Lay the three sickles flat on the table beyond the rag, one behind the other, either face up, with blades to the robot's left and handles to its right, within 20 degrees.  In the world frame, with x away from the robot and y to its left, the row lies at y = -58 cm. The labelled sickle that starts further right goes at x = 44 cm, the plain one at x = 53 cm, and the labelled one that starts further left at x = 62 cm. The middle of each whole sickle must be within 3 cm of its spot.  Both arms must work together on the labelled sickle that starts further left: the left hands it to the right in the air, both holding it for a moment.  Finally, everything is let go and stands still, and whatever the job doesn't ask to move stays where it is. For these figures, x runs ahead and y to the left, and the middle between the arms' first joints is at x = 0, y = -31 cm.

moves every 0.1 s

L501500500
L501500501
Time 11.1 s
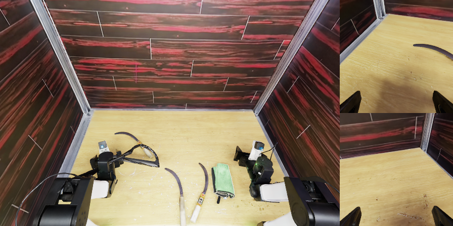C547 R606687368515526595598506483094 L429696363466544583593504535094

L506499504497500497500
L510498507494500494500
L519495515490499490492
L525489520488498486492
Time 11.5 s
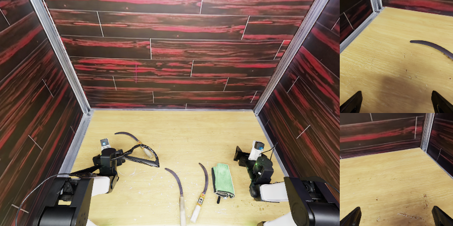C547 R606687368515526595598506483094 L433696366469551580594502535089

L531490521484496483489
L532495517479494482493
L533503513474492482490
L533512509470491483493
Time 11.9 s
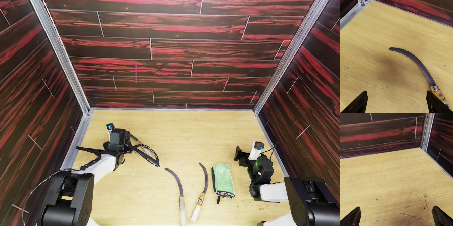C547 R606687368515526595598506483094 L443688378477565572592490539076

L533516505468489485490
L532514502467488486494
L531510501468486488491
L529507499469485490494
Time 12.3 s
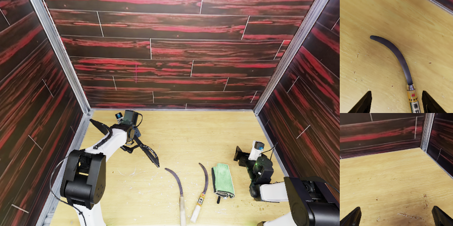C547 R606687368515526595598506483094 L455688388482584552586488550064

L526507495470485493492
L524508492471486495495
L517508486474488497495
L511508483477490499500
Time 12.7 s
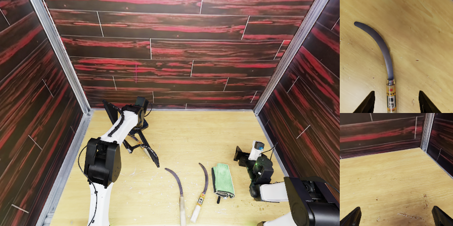C547 R606687368515526595598506483094 L464688394484593533579492561057

L504507478482492500500
L500506480486495501500
L498505481490497501500
L499504487493498501500
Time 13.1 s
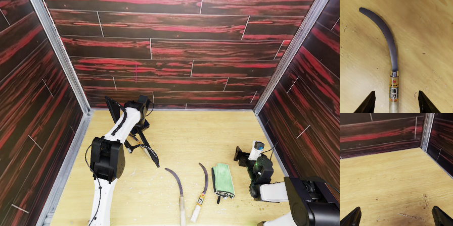C547 R606687368515526595598506483094 L464689390483596523576498565056

L499504491495498501500
L500503493496499501500
L500503494496499501500
L500503495497499501500
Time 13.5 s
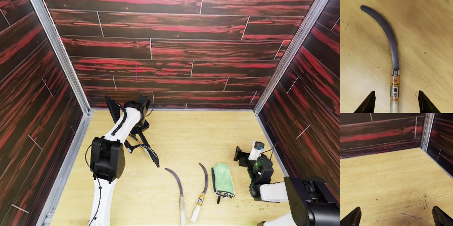C547 R606687368515526595598506483094 L464689390483596522575498566056

L500503495497499501500
L500503496497500501500
L500503495497500501500
L500503495497500501500
L500503495497500501500
L500503495496500501500
L500503495496500501500
L500503496497500501500
L500503496
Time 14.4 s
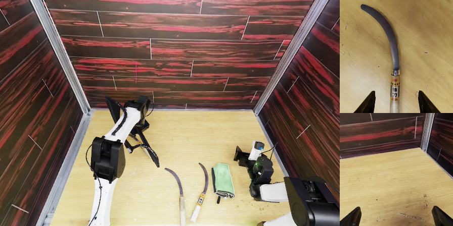C547 R606687368515526595598506483094 L465689390483596521575499566056

L500502496
L500502496
L500502496
L500502496
L500502496
L500502497
L500502498
hold
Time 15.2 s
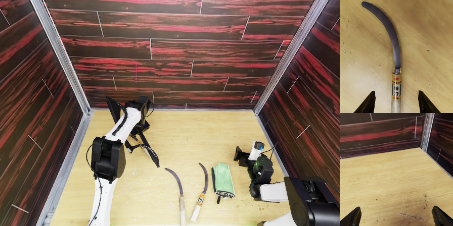C547 R606687368515526595598506483094 L465689389483597519576500566056

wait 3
L500501500
L500502499499500499500
L503511495495501496500
L506520491490501492500
L508534486485502489500
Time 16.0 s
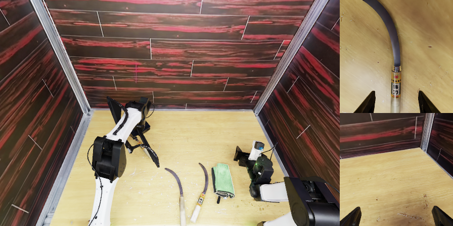C547 R606687368515526595598506483094 L467693388487598514576501565056

L511543482482503486500
L507543484485503487500
L504541487489503490500
L501536491493502493500
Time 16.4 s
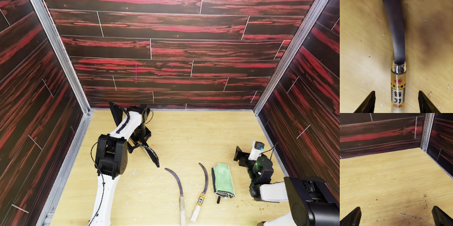C547 R606687368515526595598506483094 L469706383497600500577503564056

L501532497497502495500
L500527501500501497500
L498524502
L497520503
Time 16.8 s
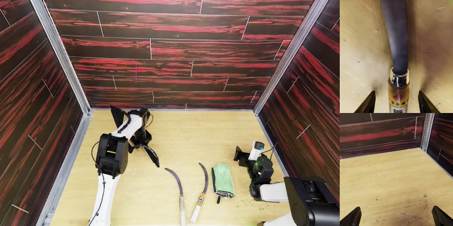C547 R606687368515526595598506483094 L470711382499600498577502564056

L496523501
L496523500
L496523499
L495520499498501500460
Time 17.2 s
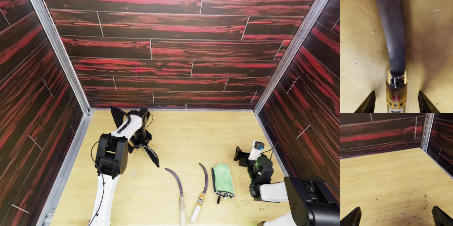C547 R606687368515526595598506483094 L470711383500600500577500564047

L495518499498501500460
L495518498497501500463
L493516500498501500478
L494515500498501500478
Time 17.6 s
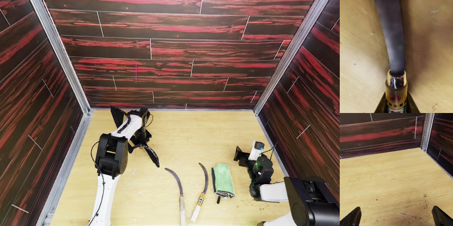C547 R606687368515526595598506483094 L470711383500600500577500564022

L495515499497501500478
L495515499
L495515499
L495515498
L495515498
L495515499
L495515499
L495515499
L495514499
L495513499
L496503500
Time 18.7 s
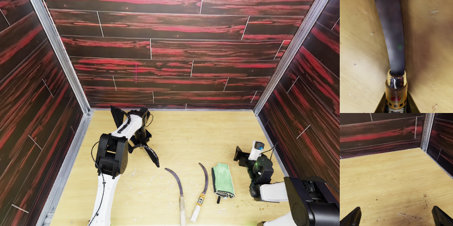C547 R606687368515526595598506483094 L470711383500600500577500563022

L496494501
L496476502
L497459501499501499490
L501449499502503496490
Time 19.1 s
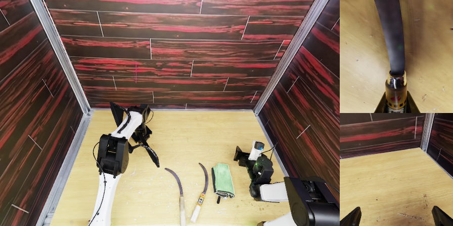C547 R606687368515526595598506483094 L471704386501600501577498563022

L504449495504505494490
L511458488508510489490
L519456490515513483490
R498500500 L529455494523518478490
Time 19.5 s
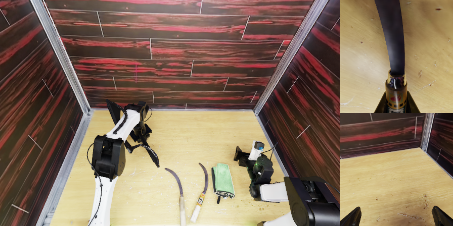C547 R606687368515526595598506483094 L474697380510600503581491558022

R497499500500498501500 L537455505530520474490
R486497501500492503500 L542459511535523473490
R474495501500486504500 L545461513537525473490
R453489502500475508490 L548460514540527474490
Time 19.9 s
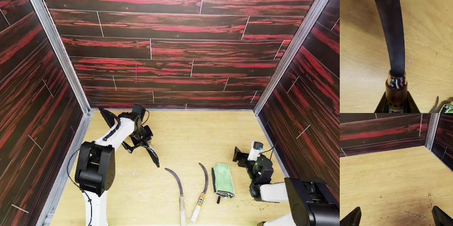C547 R603688367508528596599508489092 L482692377533592520584461538022

R436485503500466511490 L549455515542528474490
R420482504499458514488 L549451514544529474490
R412481505498454516493 L548448513545529475490
R408481502497452516490 L547445511547530476490
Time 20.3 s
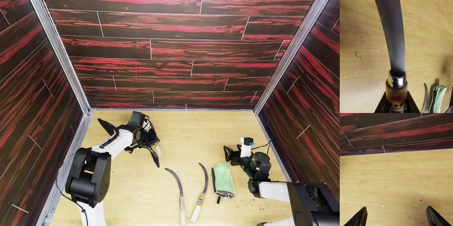C547 R582682369469526591594520527077 L494688377557575534578438505022

R408482499495451517493 L547443509548530477490
R408487496492451516489 L546441506550531478490
R410488494491450516493 L545439503551531478490
R414488491490452515490 L543438501551530480490
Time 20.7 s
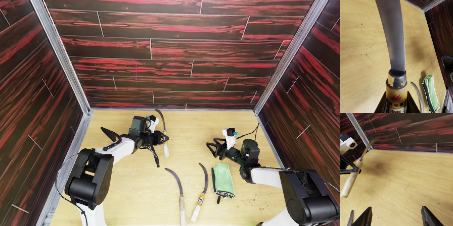C547 R555677371427522565568534565064 L506682378578550538562430464022

R418488490490453514493 L541441498550529481490
R433489488491460511493 L534452497544525484490
R446491488491467509500 L526464494538521487490
R467495487493478506500 L516472494529515491490
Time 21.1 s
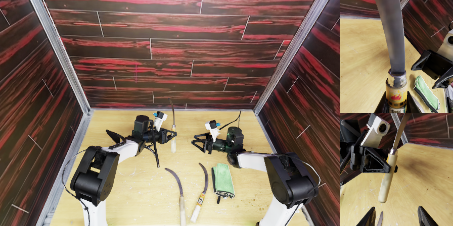C547 R536673370407516532536544582056 L516673379590528533543440433022

R480499489494485504500 L510474494523511493490
R490502491495491502500 L506477494518508495490
R493501495496494501500 L504481495514506496490
R494501497497496501500 L503485495512505497490
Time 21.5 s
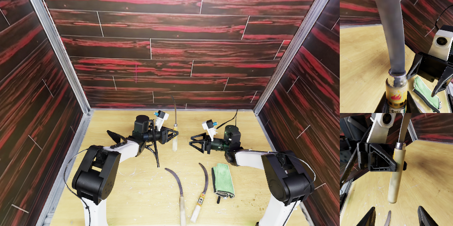C547 R533673368404515524529547583056 L517671379592522531538445426022

R495501498498497501500 L502486496511504497490
R495501498498497501500 L502486496510504497490
R495501498499497501500 L502487496510504498490
R495500499 L502488496509504498490
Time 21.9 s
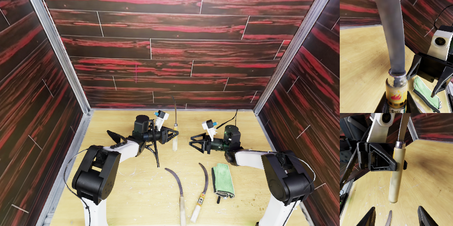C547 R533673368404515524528548583056 L517670379593522531538445425022

R495500499 L502488496509504498490
R495500499 L502488496509504498490
R495500499 L502488496509504498490
R495500499 L502488496509504497490
R495499499 L502488496509504497490
R495499499 L502488496509504497490
R496499499 L502487496509503498490
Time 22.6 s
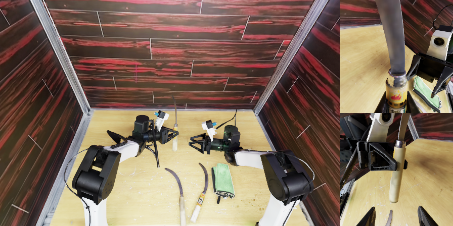C547 R533674368404515523527549583056 L518671379593522530537446425022

R497498500 L502487496509503498490
R497498500 L501487496509503498490
R497498500 L501487497509503498490
R497498500 L501487497509503498490
R497498500 L501487497509503497490
R497498500 L501487497509503497490
R498499500 L501487497509503498490
L501487497509503498490
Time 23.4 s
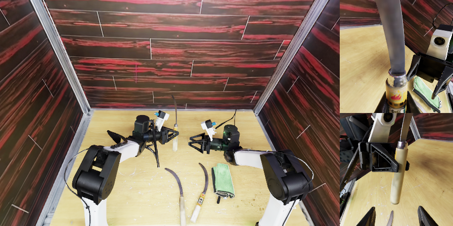C547 R532673368403515521526549583056 L518670379593522530537446425022

L501487497509503498490
L501487497509503498490
L501487497509503498490
R499500501 L501487497508503497490
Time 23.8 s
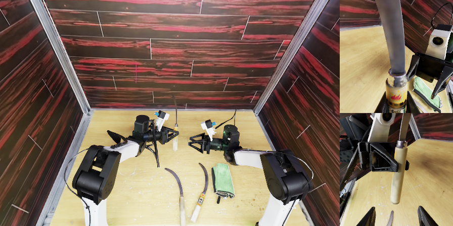C547 R532673368403515521526549583056 L518670379593521530536448423022

R498500501 L500489497506502498490
R493501501499501500500 L500492498504501498490
R488502502499502501500 L499495498
R479504505498503502500 L499495498
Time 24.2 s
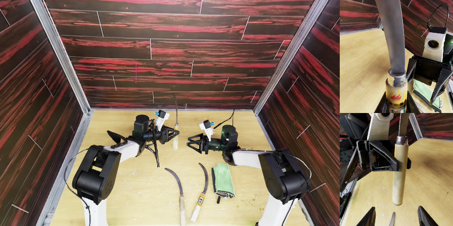C547 R529674367403514520524550583056 L518668378594519529535450421022

R474505508498505503500 L499496498
R471504511498507504500 L499496498
R472501513499508504500 L499496498
R477498515500508503500 L499496498
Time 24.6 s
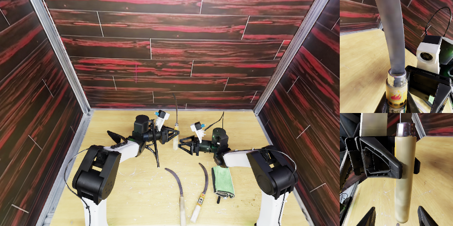C547 R519677367403512519523554581056 L518668378594518529535450421022

R481496516501507502500 L499496498
R488496514501506501500 L499496499
R492499512501506501500 L499495499
R496501509500505500500 L499494500
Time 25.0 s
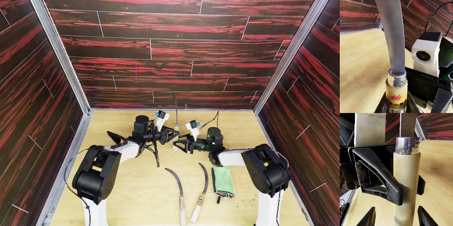C547 R514676369403510522524553581056 L518669378594518529534450420022

R499502507500505500500 L499495500
R500500506501504500460 L499495500
R501500506501504500460 L499495500
R501500505501503500463 L499495500
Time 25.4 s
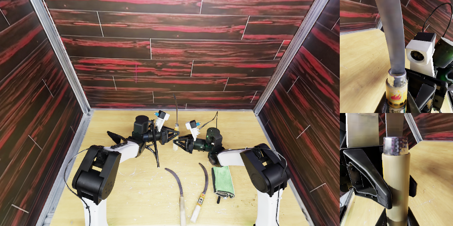C547 R514676370404511524526554580023 L518668378594518528533450420022

R500498503501502500478 L499496502
R500498503501502500478 L499496502
R500498503501502500478 L499496502
R500498503 L499496502
R500499503 L499496502
R500498502 L499496501
R500498502 L499496501
R500498502 L499497501
R500498502 L499496501
R500499501 L499497501
R500498502 L499497501
L499497501
R500499502 L499497501
L500497501
R500499501 L500497501
L500497501
L499497501
L499497501
L500497500
L500497500
L500497500
L499497500
L500497500
L500498500
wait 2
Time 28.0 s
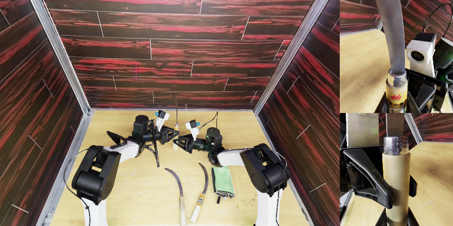C547 R513676371404510525526553581023 L518668378594518528533451420022

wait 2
L500498500500500500533
L500499500500500500533
L500499500500500500528
R502500498 L500502500
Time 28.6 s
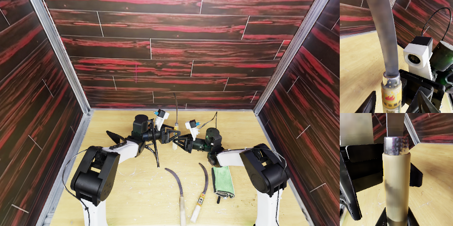C547 R513676372404510528529553580023 L518666378594517530534452419054

R502500497 L500505500
R502500497 L501506500
R502500497 L501506500
R502500497 L499505500
R502500498 L498505499
R502499498 L489504496
R503499497 L481503493
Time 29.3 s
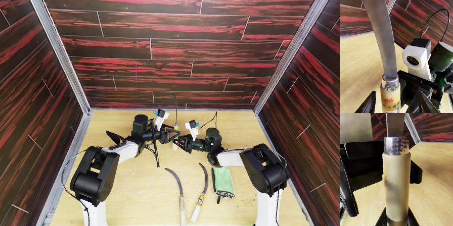C547 R513676371404511526528553580023 L517665377594517530534452419055

R511499497501499499490 L464502488499499501500
R520498498502501498490 L451503486499498502500
R536499505508505494490 L439508483500492505500
R546495512514507490490 L434513481501487508500
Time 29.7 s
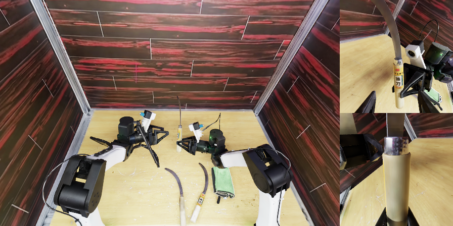C547 R520680371406515529533552579023 L501663374590517539542454422055

R554496522521510483490 L430523480501479512500
R557501528525511477490 L427529484502472515500
R559509531526511470490 L423534488501467518500
R560515534526511465490 L420536491501464520500
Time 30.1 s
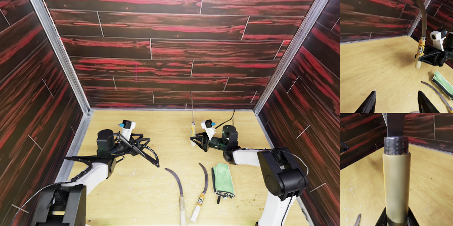C547 R539682380414526545551527582023 L477666366573524564568465436055

R561514538524509461490 L417537492499463522500
R561511540524507459490 L416538491497463523500
R562510539521503456490 L418538490494464523500
R563513537517501454490 L419538489492465523500
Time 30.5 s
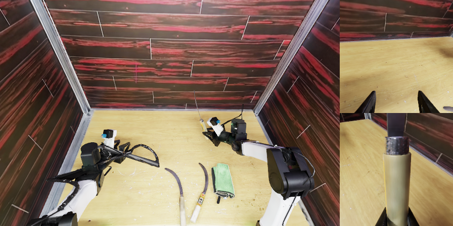C547 R557685393432543560560486579023 L452671363537533587593483467055

R564519535512498453490 L432536489491471520500
R565528533507496452490 L444534490490476517500
R566536530501492452490 L464529492491484511500
R566538528497490452490 L477524493492490507500
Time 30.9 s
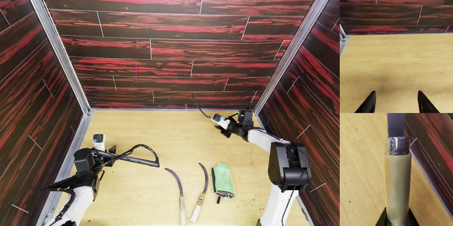C547 R577688407454560565544452576023 L437675360511539591599497490055

R565534526493487453490 L488520495493495504500
R564531523490484454490 L493518496494498503500
R560531519487482457490 L496517496494499502500
R557533514484482460490 L497517496494500501500
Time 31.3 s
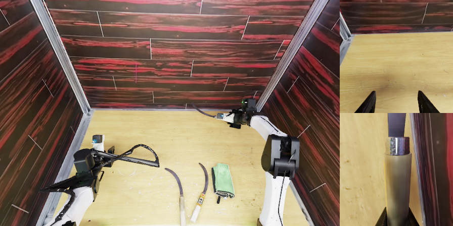C547 R596693421477576561510440579023 L436676360507540592600499492055

R546539507483484468490 L497517496494500501500
R536543501483486475490 L497517496494500501500
R522546495484490484490 L498517496494500500500
R513545494487493490490 L498517496494500500500
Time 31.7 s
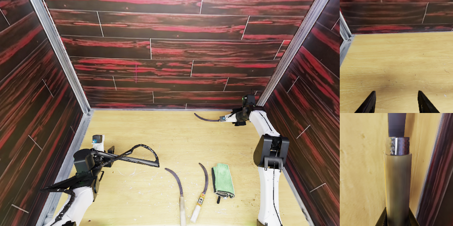C547 R607702426490585552487447584023 L435676360507540592600499492055

R506537492490496494490 L498517496494500500500
R504529493493498497490 L498517496494500500500
R503517495496499498490 L498517496494500500500
R502512496497500499490 L498517496494500500500
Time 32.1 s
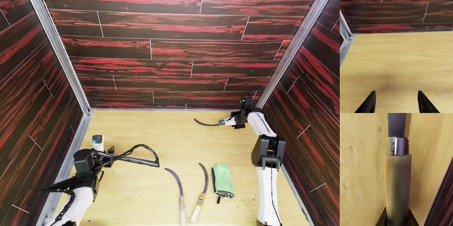C547 R608708425491587548483452586023 L435676360507540591600500493055

R501512496497500499490 L498515497494500500500
R501512496497500499490 L500513498495500500500
R502511496497500500490 L500509499496500500500
R502511496497500500490 L500506499
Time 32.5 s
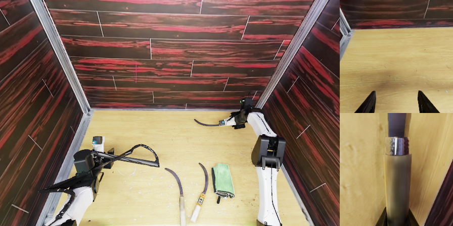C547 R608708425492588548482452586023 L435679359507543590600499493055

R501510496497500500490 L500505500
R500510496497500500490 L500504500
R501510496497500500490 L500504500
R501510496497500500490 L500504500
R501510496497500500490 L500504500
R501510496497500500490 L500504500
R501511496497500500490 L500503500
R501510496497500500490 L500503500
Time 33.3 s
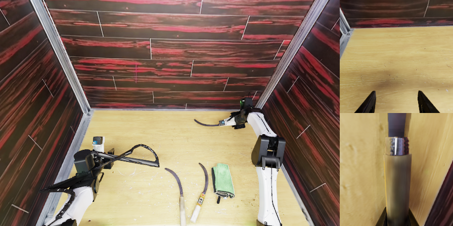C547 R608708425492588548482452586023 L435679359507544590600499493055

R500510497497500500490 L500502500
R500509497
R500508497
R501505497
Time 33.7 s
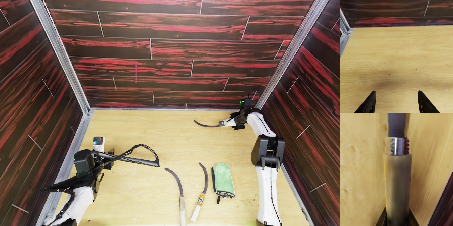C547 R608710425492588547482453586023 L435680359507544589600499493055

R501504497
R501504497
R500504498
R500504498
R501504497
R501504497
R501503498
R500503498
R500503498
R501502498498500500522
R501501498498500500522
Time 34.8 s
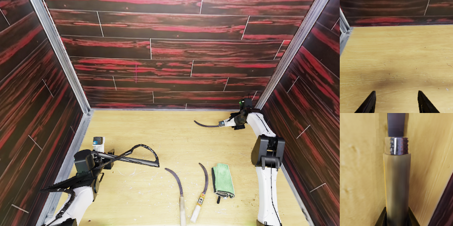C547 R608709425492588547482452586033 L435680359507545589600499493055

R501500498498500500519
R500504495497500500500
R500502494497500500500
R500499495497500500500
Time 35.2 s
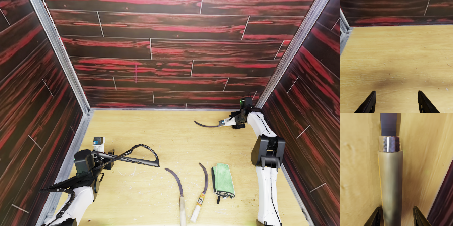C547 R608708426492588547482452586043 L435680359507545589600499493055

R500498495497500500500
R501497495
R501491494
R501485491
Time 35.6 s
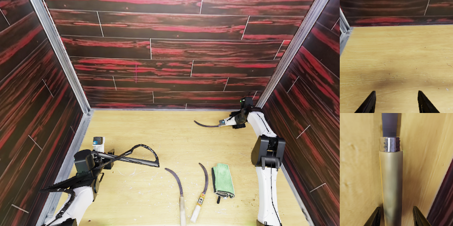C547 R608708425492588546482453586043 L435680359507545589600499493055

R497474484497503502500
R494463478497505503500
R482458464495512506500
R472455454494517509500
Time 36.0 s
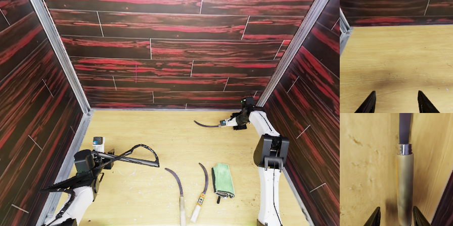C547 R606704417491591540489459591043 L435680359507545589600499493055

R459462445492524511500
R448471443492527512500
R443479440491531511500
R445483439490534510500
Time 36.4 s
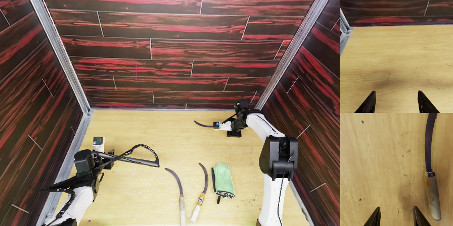C547 R590698396490595531513471595043 L435680359507545589600499493055

R449483440491536508500
R451482439492538507500
R452483437493539506500
R452484436494539504500
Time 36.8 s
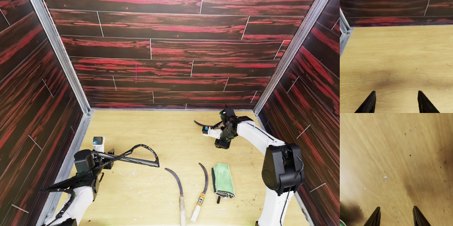C547 R572695376493597524543482588043 L435680359507545589600499493055

R453485435495540503500
R454487434495540502500
R456488433497541501500
R458489433498541500500
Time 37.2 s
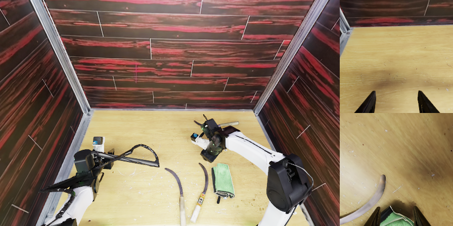C547 R553693355497598520568487572043 L435680359507545589600499493055

R460489434500541499500
R462489435501541499500
R464489436504541499500
R466489436505541499500
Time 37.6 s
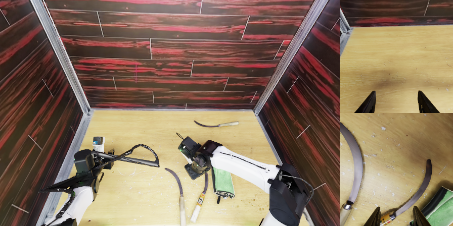C547 R535692334503598520587488548043 L435680359507545589600499493055

R468489439507540499500
R469488444509540500505
R475488458510535500505
R483493468509530498500
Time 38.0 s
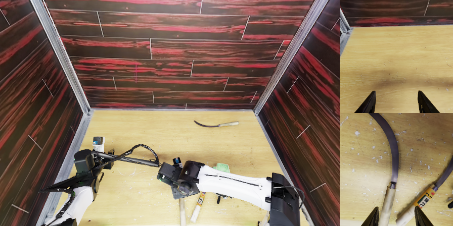C547 R521689315506597523597489521048 L435680359507545589600499493055

R497496483507523497500
R504496494505517496500
R508495500505511496500
R508494503504506496500
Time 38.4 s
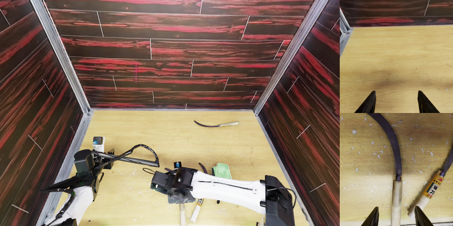C547 R519689312509597524599489506048 L435680359507545589600499493055

R507495502504503496500
R507495502503502496500
R506495502503501496500
R506495502503501496500
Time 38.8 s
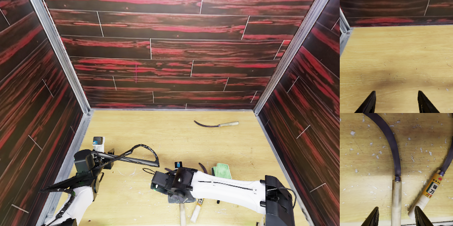C547 R520689312510597524599489504048 L435680359507545589600499493055

R506495502503501496500
R506495502503501496500
R506495502503500496500
R506495502503500496500
R506495502503500496500
R506495502503500496500
R506495502503500496500
R506495502503500496500
R505496502503500496500
R503497501502500497500
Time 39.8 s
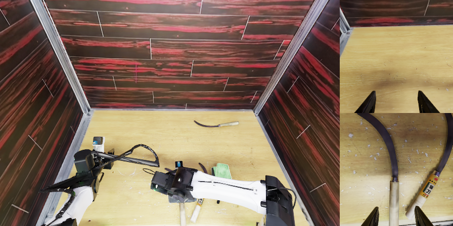C547 R521688312512596526599487504048 L435680359507545589600499493055

R502499500
hold
hold
hold
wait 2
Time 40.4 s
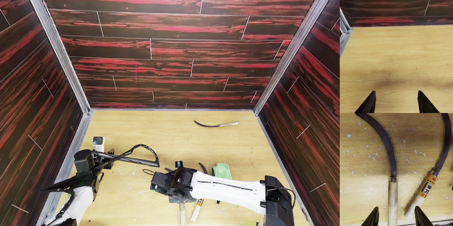C547 R521688312513595527599485504048 L435680359507545589600499493055

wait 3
R500501500
R500503499499501500500
R501511494494502500500
R502519489489503500500
R503532482482504500500
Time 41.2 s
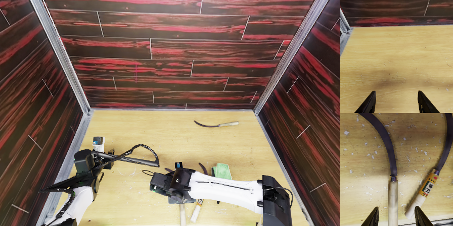C547 R521690311514596523599484503048 L435680359507545589600499493055

R505543477476505501500
R506548478477505501500
R505547482481504502500
R501539487487502504500
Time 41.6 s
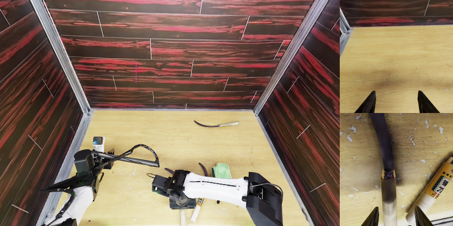C547 R524704306518598506598482501048 L435680359507545589600499493055

R498533491492501505500
R497527495494500505500
R498523498496500504500
R499519498496500503500
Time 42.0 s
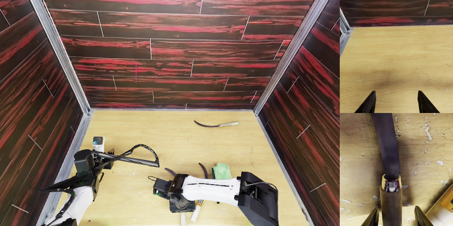C547 R524710305516599503599484502048 L435680359507545589600499493055

R500516498496500502500
R502516498496500502500
R502516498496500502500
R501515498496500502460
R500513498496501502460
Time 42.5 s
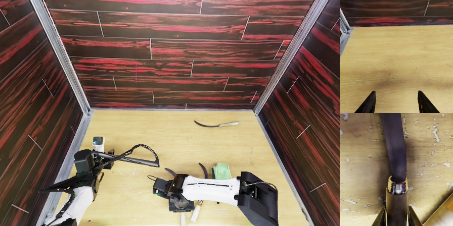C547 R522711305514599503599486502026 L435680359507545589600499493055

R505512498496501500471
R506511497496501499478
R506511497496500499478
R506511497496500499478
R506511497496500499490
R506511497496501499490
R506511497496501499490
R506511497496501499490
R506510497496500499490
R506508497496500499490
R505498497496500499490
R505488498496501499490
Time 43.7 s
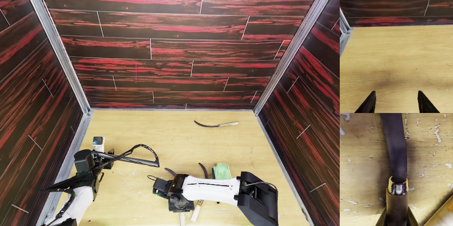C547 R522711305514599503599486502023 L435680359507545589600499493055

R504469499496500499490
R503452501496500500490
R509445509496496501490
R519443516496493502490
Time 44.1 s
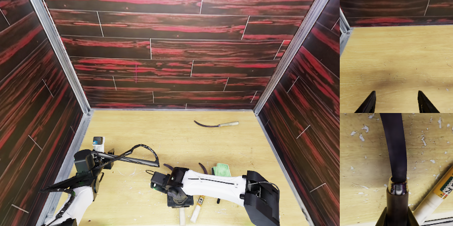C547 R521700308514599502599486503016 L435680359507545589600499493055

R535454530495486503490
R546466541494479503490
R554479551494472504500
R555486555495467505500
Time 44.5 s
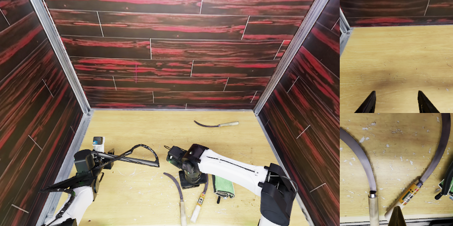C547 R534690324512599501598488516000 L435680359507545589600499493055

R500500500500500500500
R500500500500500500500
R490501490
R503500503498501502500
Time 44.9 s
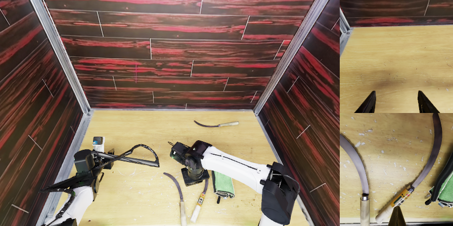C547 R536690326513599503597487520000 L435680359507545589600499493055

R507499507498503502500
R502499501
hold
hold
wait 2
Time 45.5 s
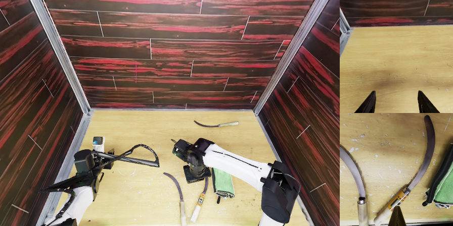C547 R537690327513599502597487518000 L435680359507545589600499493055

hold
R498499498
hold
hold
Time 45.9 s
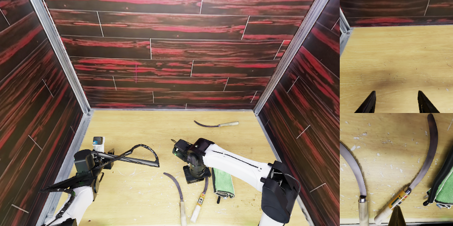C547 R537690327512599501597488519000 L435680359507545589600499493055

hold
hold
hold
hold
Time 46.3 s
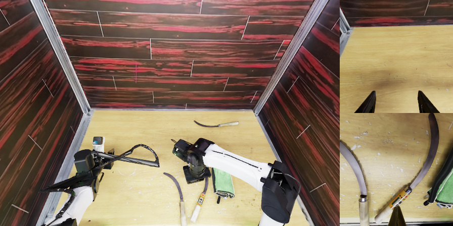C547 R537690327512599500597489519000 L435680359507545589600499493055

R499499500501501500514
R498499499502501500506
R491497491506502500511
R483496484510504500505
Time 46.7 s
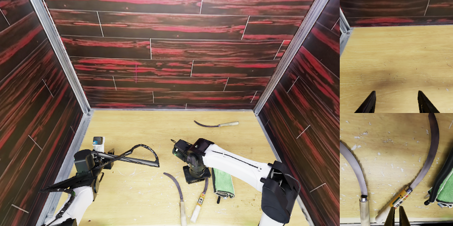C547 R536690326512599501598488518010 L435680359507545589600499493055

R471493472517506500527
R465491464522508500522
R468491469523511501524
R475492477521512501513
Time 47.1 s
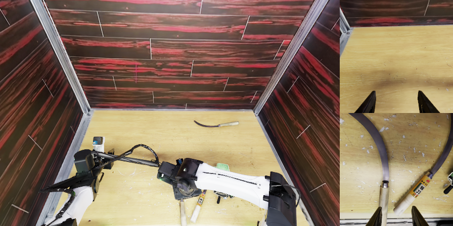C547 R524688312512598516598486516043 L435680359507545589600499493055

R487494493517512502508
R493495502513510501500
R497496507510508501500
R497497506507505501500
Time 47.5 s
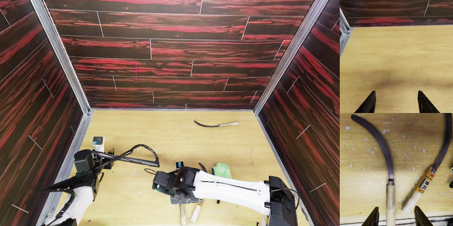C547 R522687310512597523599486507047 L435680359507545589600499493055

R498498504506503500500
R498499503505501500500
R498499503505501500500
R498499503505500500500
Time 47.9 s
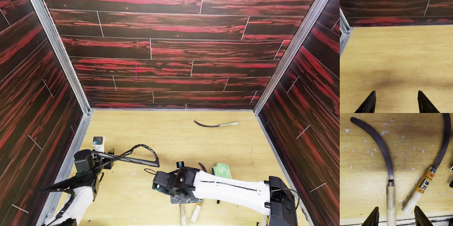C547 R522687310512596524599486505047 L435680359507545589600499493055

R498499503505500500500
R498499503504500500500
R498499503504500500500
R498499503504500500500
R498499503504500500500
R498499502504500500500
R498499503504500500500
R498499502504500500500
R498500502504500500500
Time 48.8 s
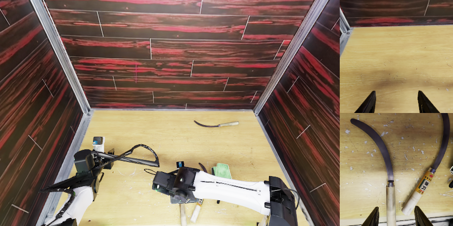C547 R522687311513596525599486505047 L435680359507545589600499493055

R498500502504500500500
R498500502503500500500
R498500502503501500500
R498500502
R498500502
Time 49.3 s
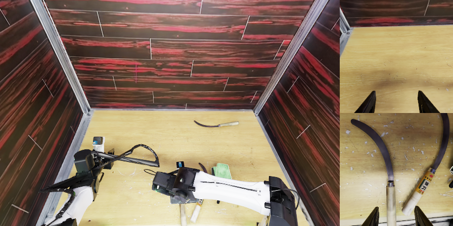C547 R522686311513596525599486505047 L435680359507545589600499493055

R498500502
R498500502
R498500502
R498500502
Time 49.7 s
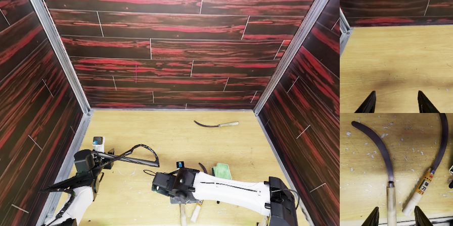C547 R522686311513596527599486504047 L435680359507545589600499493055

R499501501
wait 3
R500503499
R500504498498499499500
R501513493494500499500
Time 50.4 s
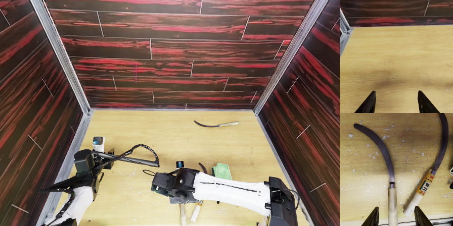C547 R521686311512595528599486504047 L435680359507545589600499493055

R501521489489500499500
R502536481482501499500
R504548475476502498500
R505552476477502499500
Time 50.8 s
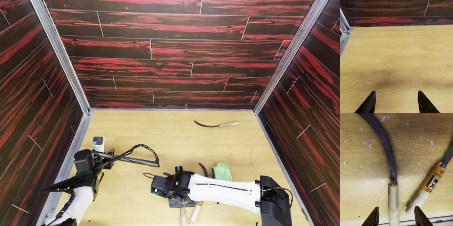C547 R522695307515598516599484505047 L435680359507545589600499493055

R505550480480502500500
R503541486486501502500
R501534490490500503500
R500528494493500503500
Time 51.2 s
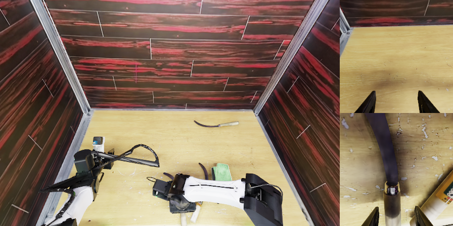C547 R523707304516599505599484505047 L435680359507545589600499493055

R500525496494500502500
R501521497495500501500
R503518497495500501500
R504515496495500500500
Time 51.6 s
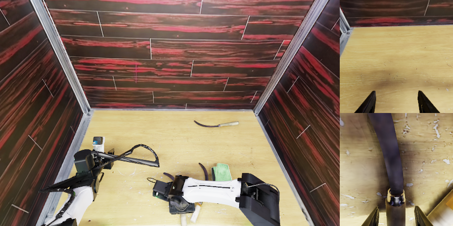C547 R523710304514599504599485505047 L435680359507545589600499493055

R505516496495500500500
R504514496496500500460
R504513497496500500460
R508511496495500498472
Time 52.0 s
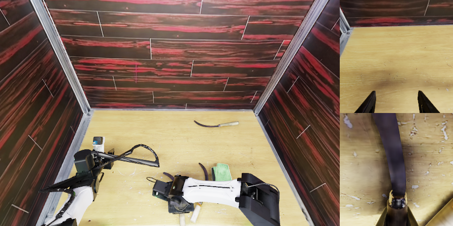C547 R521711304512599504599488505022 L435680359507545589600499493055

R508511496495500497479
R508511496495500497479
R508511496495500497479
R508511496495500497490
R508511496495500497490
R508511496495500497490
R508511496495500497490
R508509496495500497490
R508508496495500497490
R508498496495500497490
R507488496495500497490
R507469497495499497490
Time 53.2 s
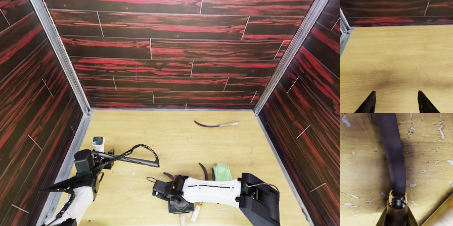C547 R521710304513599504599487505022 L435680359507545589600499493055

R505452499496499499490
R512445508495496500490
R521443515495493501490
R537454531494486501490
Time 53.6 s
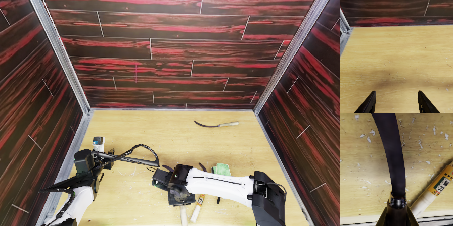C547 R522696309511599504599488508022 L435680359507545589600499493055

R547466541494479501490
R554478551494473502490
R554484556495468503490
R554489557496464504490
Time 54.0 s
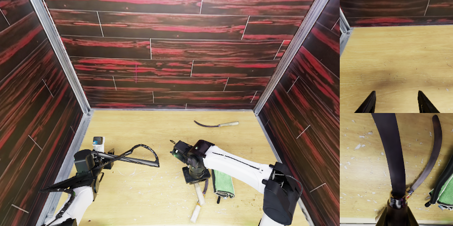C547 R538690328510599502596490525022 L435680359507545589600499493055

R551491558498461505490
R547492560500460506490
R543492564502459507490
R541496567503459506490
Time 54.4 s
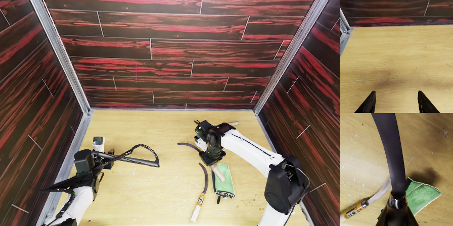C547 R557687349508600505585491552022 L435680359507545589600499493055

R541503567503459504490
R541507566503459503490
R541508567503460502490
R541508568504460501490
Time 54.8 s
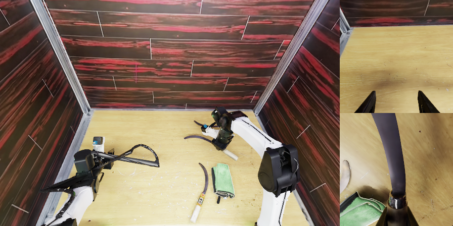C547 R573690371507599510564488576022 L435680359507545589600499493055

R541509568505461501490
R541511565504462499490
R540513563504463498490
R533518555503467498490
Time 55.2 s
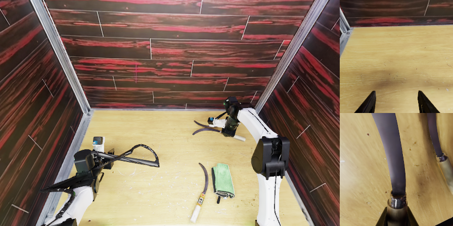C547 R589693395508598519538480590022 L435680359507545589600499493055

R528523545501471498490
R517530530499478500490
R509535520498483501490
R502537510497489502490
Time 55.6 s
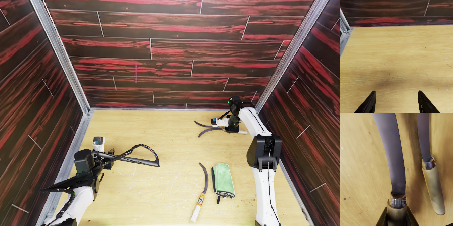C547 R597703405509598520520479596022 L435680359507545589600499493055

R498535510499493504490
R497528509501495504490
R498525508502496504490
R499526504501497503490
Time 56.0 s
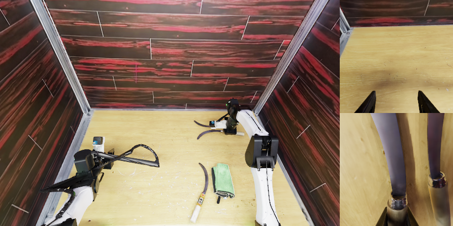C547 R596709407506598521516479596022 L435680359507545589600499493055

R500526501499498503490
R501521500
R501518499
R502518499
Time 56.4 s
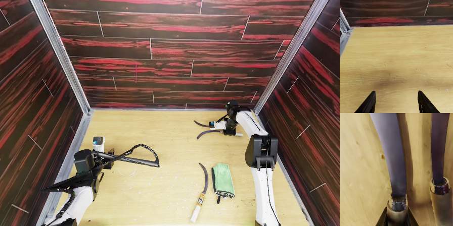C547 R595711408505597522516478596022 L435680359507545589600499493055

R502518498
R502518498
R501518498
R501518498
R501518498
R502518498
R502517498
R502517497
R501518497498499502490
R501518497498499502490
R502505497498499502490
R502492497497499502490
R502490497497499502520
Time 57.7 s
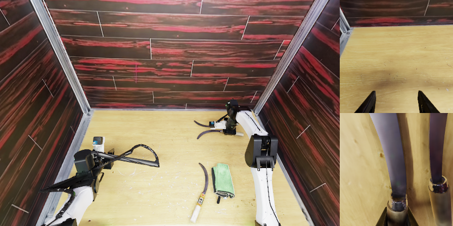C547 R596709408506597522516477596023 L435680359507545589600499493055

R501488497498499502520
R500495493497499503517
R500500491496499503500
R500492491497499503500
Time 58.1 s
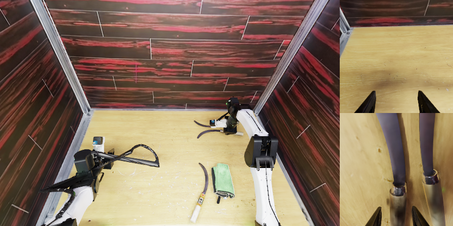C547 R596707408507598521516478596040 L435680359507545589600499493055

R499484491498499503500
R497473485499501503500
R494462480500504504500
R486458467501512506500
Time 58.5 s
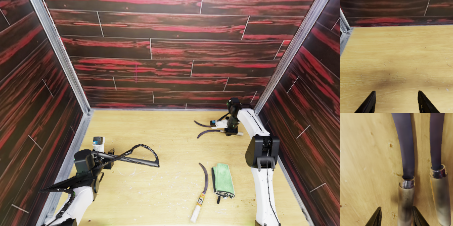C547 R596704404508598518519481596040 L435680359507545589600499493055

R478457459502519507500
R467466450503528508500
R461475449504535509500
R459483446505540509505
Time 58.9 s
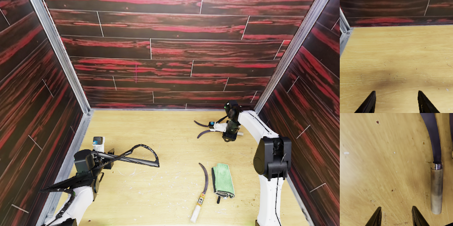C547 R587696385508599513542484589041 L435680359507545589600499493055

R460485446506544509505
R462485447507546509505
R463484447508547509500
R464485447509547508500
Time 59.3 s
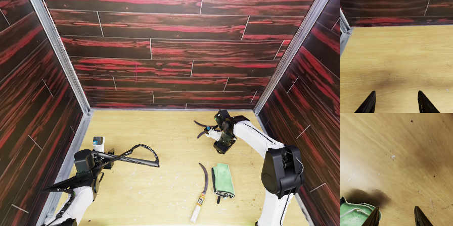C547 R574693366510599513574484565047 L435680359507545589600499493055

R464487445508548508500
R465488446509547508500
R467490445509547508500
R469491445509547508505
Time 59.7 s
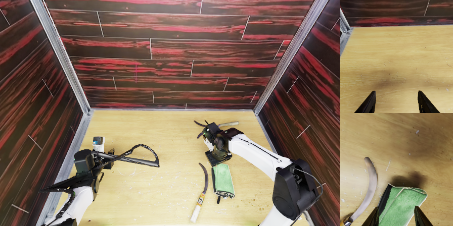C547 R562690348512598516594484530048 L435680359507545589600499493055

R470491445509547509505
R472492445509546509500
R474493444508546508500
R477493446508545508500
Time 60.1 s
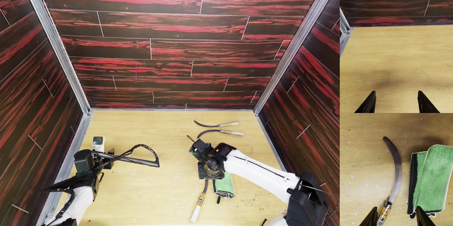C547 R550688331511597521599490492051 L435680359507545589600499493055

R480494447508544508500
R487495456506538507500
R493496465505533506500
R501497480504524503500
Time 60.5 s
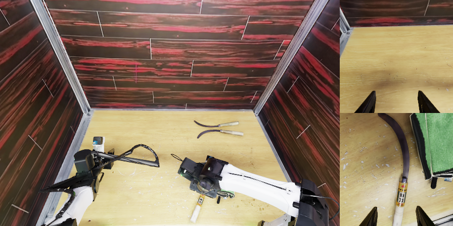C547 R542687318511597523593498462051 L435680359507545589600499493055

R505497488503517502500
R508497494501510500500
R508498496500506500500
R508498496500503499500
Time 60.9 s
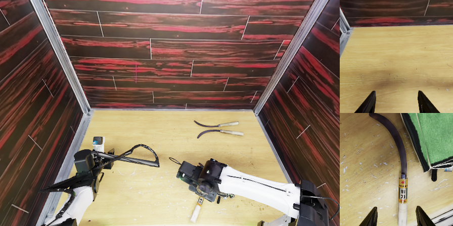C547 R542687317512596524588500452051 L435680359507545589600499493055

R507498496
R507498496
R507498496
R507498496
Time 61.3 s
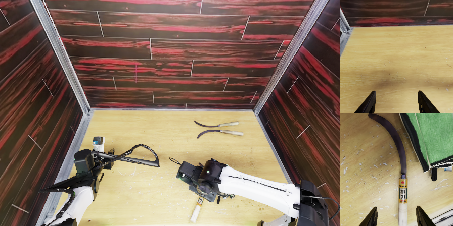C547 R542687317513596524587501451051 L435680359507545589600499493055

R507498496
R506498496
R505499497
R503500498
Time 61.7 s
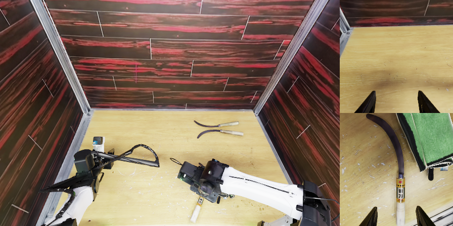C547 R543686316513596524587500451051 L435680359507545589600499493055

R502501499
R502501499
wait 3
R501502499499500500500
R501503499
R500511495495500503500
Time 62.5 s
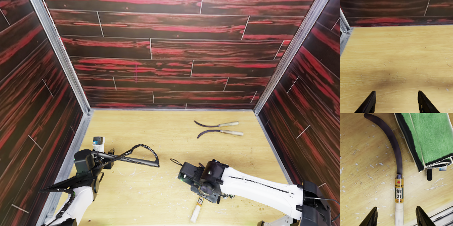C547 R544687315514596523587499451051 L435680359507545589600499493055

R500519492491500506500
R498532487485500510500
R494541485481499514500
R490544487482499515500
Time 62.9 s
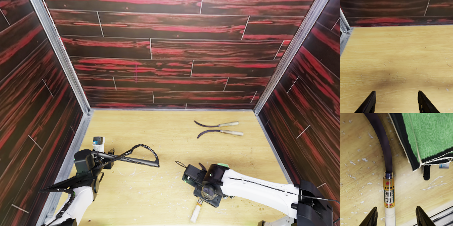C547 R548697311512599510587495450051 L435680359507545589600499493055

R485543489485498515500
R482537495490498512500
R483534498494498509500
R485528501496498507500
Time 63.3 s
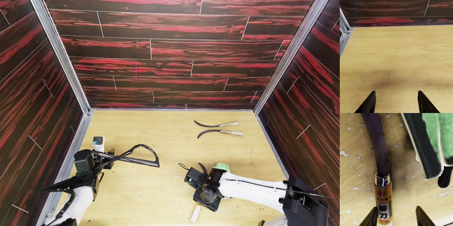C547 R546707309504600502587497451051 L435680359507545589600499493055

R488524502497499506500
R491521501497499504500
R492517501497499504500
R493513501498499504500
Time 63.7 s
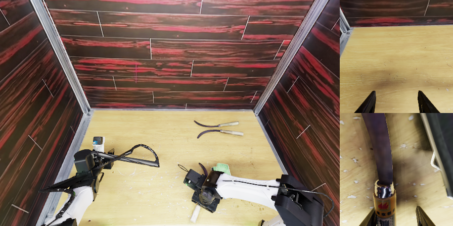C547 R545711309503600502588498452051 L435680359507545589600499493055

R495511500497499503500
R494510500497500503460
R494509500497500503460
R496508499496500502467
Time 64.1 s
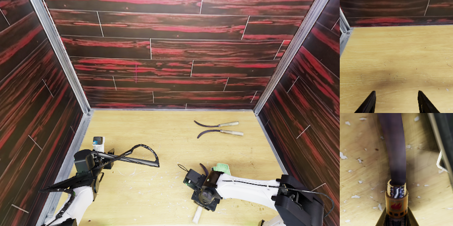C547 R545711310502600503588500452022 L435680359507545589600499493055

R496508500496500502478
R496508499496500502479
R496508499496500502479
R496508499496500502490
R496508499496500502490
R496508499496500502490
R496508499496500502490
R496506499496500502490
R496505499496500502490
R495495499496500502490
R495486500496500502490
R494467501497499502490
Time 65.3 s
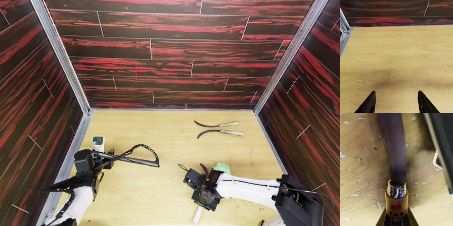C547 R545710309502600501588499452022 L435680359507545589600499493055

R493452503497499503490
R498445508498495503490
R506448511497491502490
R519463519496482499490
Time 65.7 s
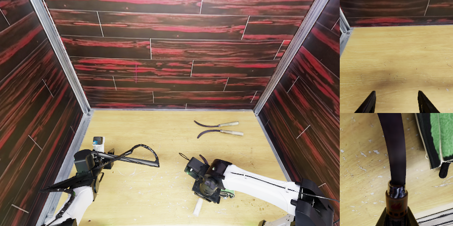C547 R544694314499600504589502455022 L435680359507545589600499493055

R527475526495474498490
R532484534495465499490
R532489540496459500490
R531493543497455501490
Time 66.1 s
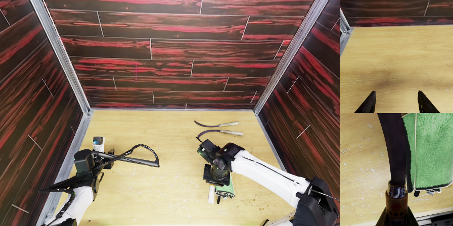C547 R556688326502600502598498479022 L435680359507545589600499493055

R529497546497453501490
R529499548497451502490
R529500550498450503490
R530502552498450503490
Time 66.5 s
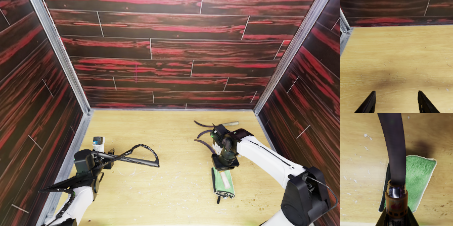C547 R568687340503600500598497518022 L435680359507545589600499493055

R530503552498449503490
R530505554499449503490
R531507554499449504490
R532510554499449503490
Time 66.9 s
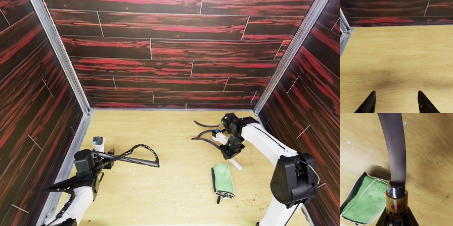C547 R580688357504600500581497558022 L435680359507545589600499493055

R533512555499448503490
R533514554499449503490
R534516553498449503490
R531521547498454503490
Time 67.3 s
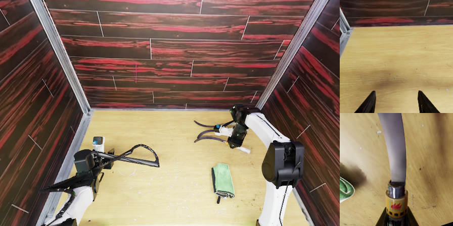C547 R592692374504600502548496587022 L435680359507545589600499493055

R527525540497458503490
R517533525497468504490
R510539516497476504490
R503541508498485504490
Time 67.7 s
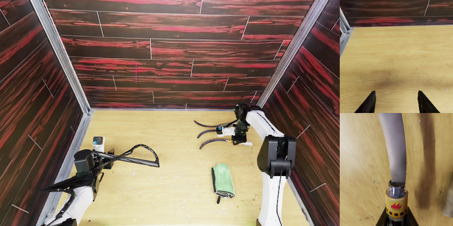C547 R599700382505600501521498598022 L435680359507545589600499493055

R500543507499491504490
R498541505500495504490
R498538506501497504490
R498530507501498504490
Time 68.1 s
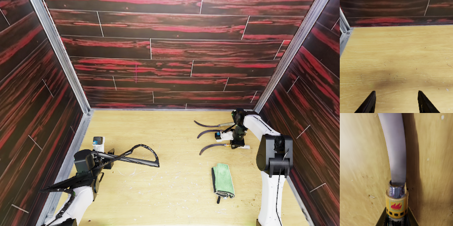C547 R599708382504600500516500599022 L435680359507545589600499493055

R498525508501498504490
R499523507500499504490
R500523505499500504490
R501522503499500503490
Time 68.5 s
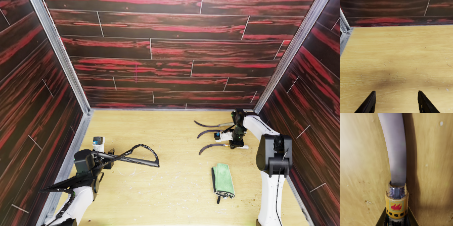C547 R598710382502600501515499599022 L435680359507545589600499493055

R500520503
R501519503
R501518502
R501518502
R501518502
R501517502
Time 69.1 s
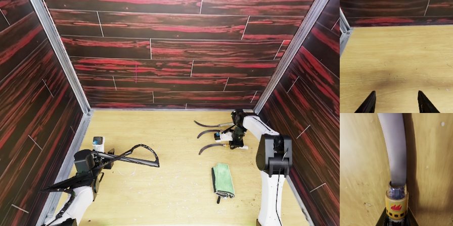C547 R598710383502600501515499599022 L435680359507545589600499493055

R501517502
R501516502
R501514502
R502514502
R501513502
R502513502
R502513502
R501513502
R502513502
R502513502
R502512502
R502512502
R502512502
R501513502
R502513502
R501512502
R501512502
R501502502
R502492502
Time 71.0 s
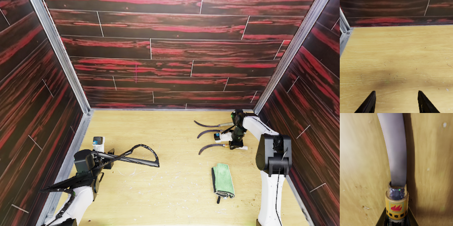C547 R598711383501600501515499599022 L435680359507545589600499493055

R502489502499500501520
R501487502500500501520
R500489500499500502517
R499491498
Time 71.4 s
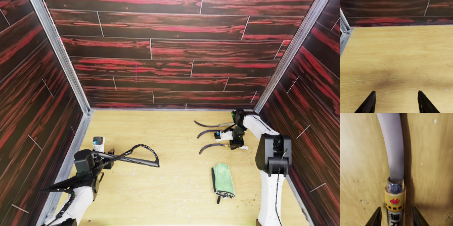C547 R599709384503600501515499599041 L435680359507545589600499493055

R499484498
R499478499
R499465497501500506500
R499455497502500508500
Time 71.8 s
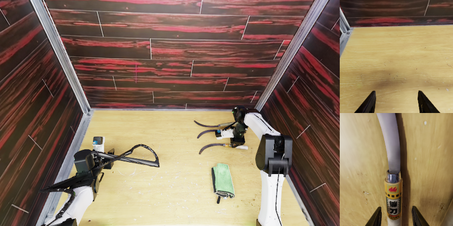C547 R599705384503600501515499599041 L435680359507545589600499493055

R497448493505500516500
R494438492508499523500
R491440491511498526500
R489446493511497526500
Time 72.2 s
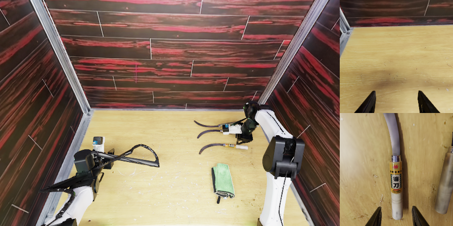C547 R602693383488599506517496598041 L435680359507545589600499493055

R485462495509496521500
R484475494505496517500
R485483495503497512500
R486484496502497509500
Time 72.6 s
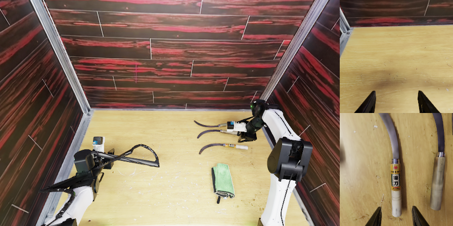C547 R601689382477597510517494598041 L435680359507545589600499493055

R488484497503498507500
R490485497503498507500
R491485497503499506500
R491484498503499506500
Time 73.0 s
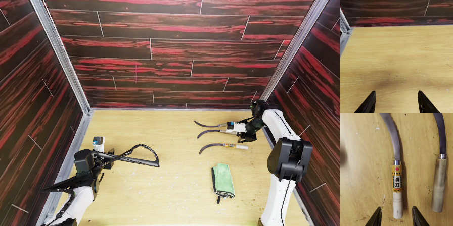C547 R601689382476597509516495598041 L435680359507545589600499493055

R491483498503499506500
R491483499503499506500
R491483499503499506500
R491483499503499505500
R492483499503499505500
R492483499503499505500
R492483499503499505500
R492483499503499505500
R492483499503499505500
R493483499504499505500
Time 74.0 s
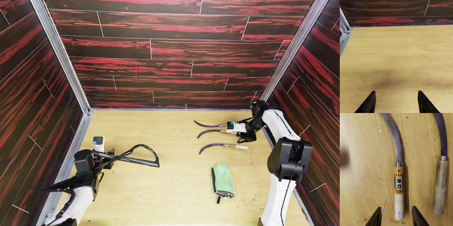C547 R600688381474596509516495599041 L435680359507545589600499493055

R495485501504499504500
R497489501503499502500
R498496501
R499498501
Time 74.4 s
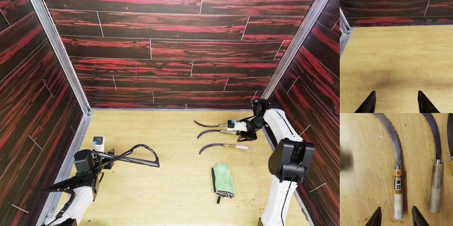C547 R599685381472595511516493599041 L435680359507545589600499493055

R500498501
R500498501
R500498502
R499498502
R499498502
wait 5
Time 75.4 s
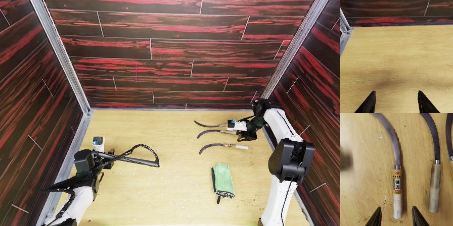C547 R599685381472595511515493599041 L435680359507545589600499493055

hold
hold
hold
hold
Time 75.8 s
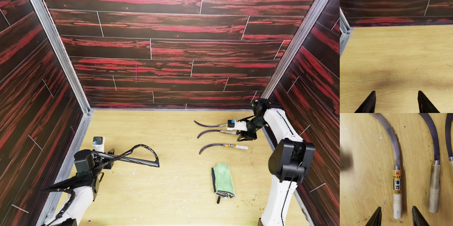C547 R599685381472595511515493599041 L435680359507545589600499493055

hold
hold
hold
hold
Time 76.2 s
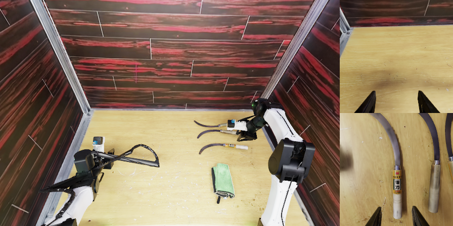C547 R599685381472595511515493599041 L435680359507545589600499493055

done
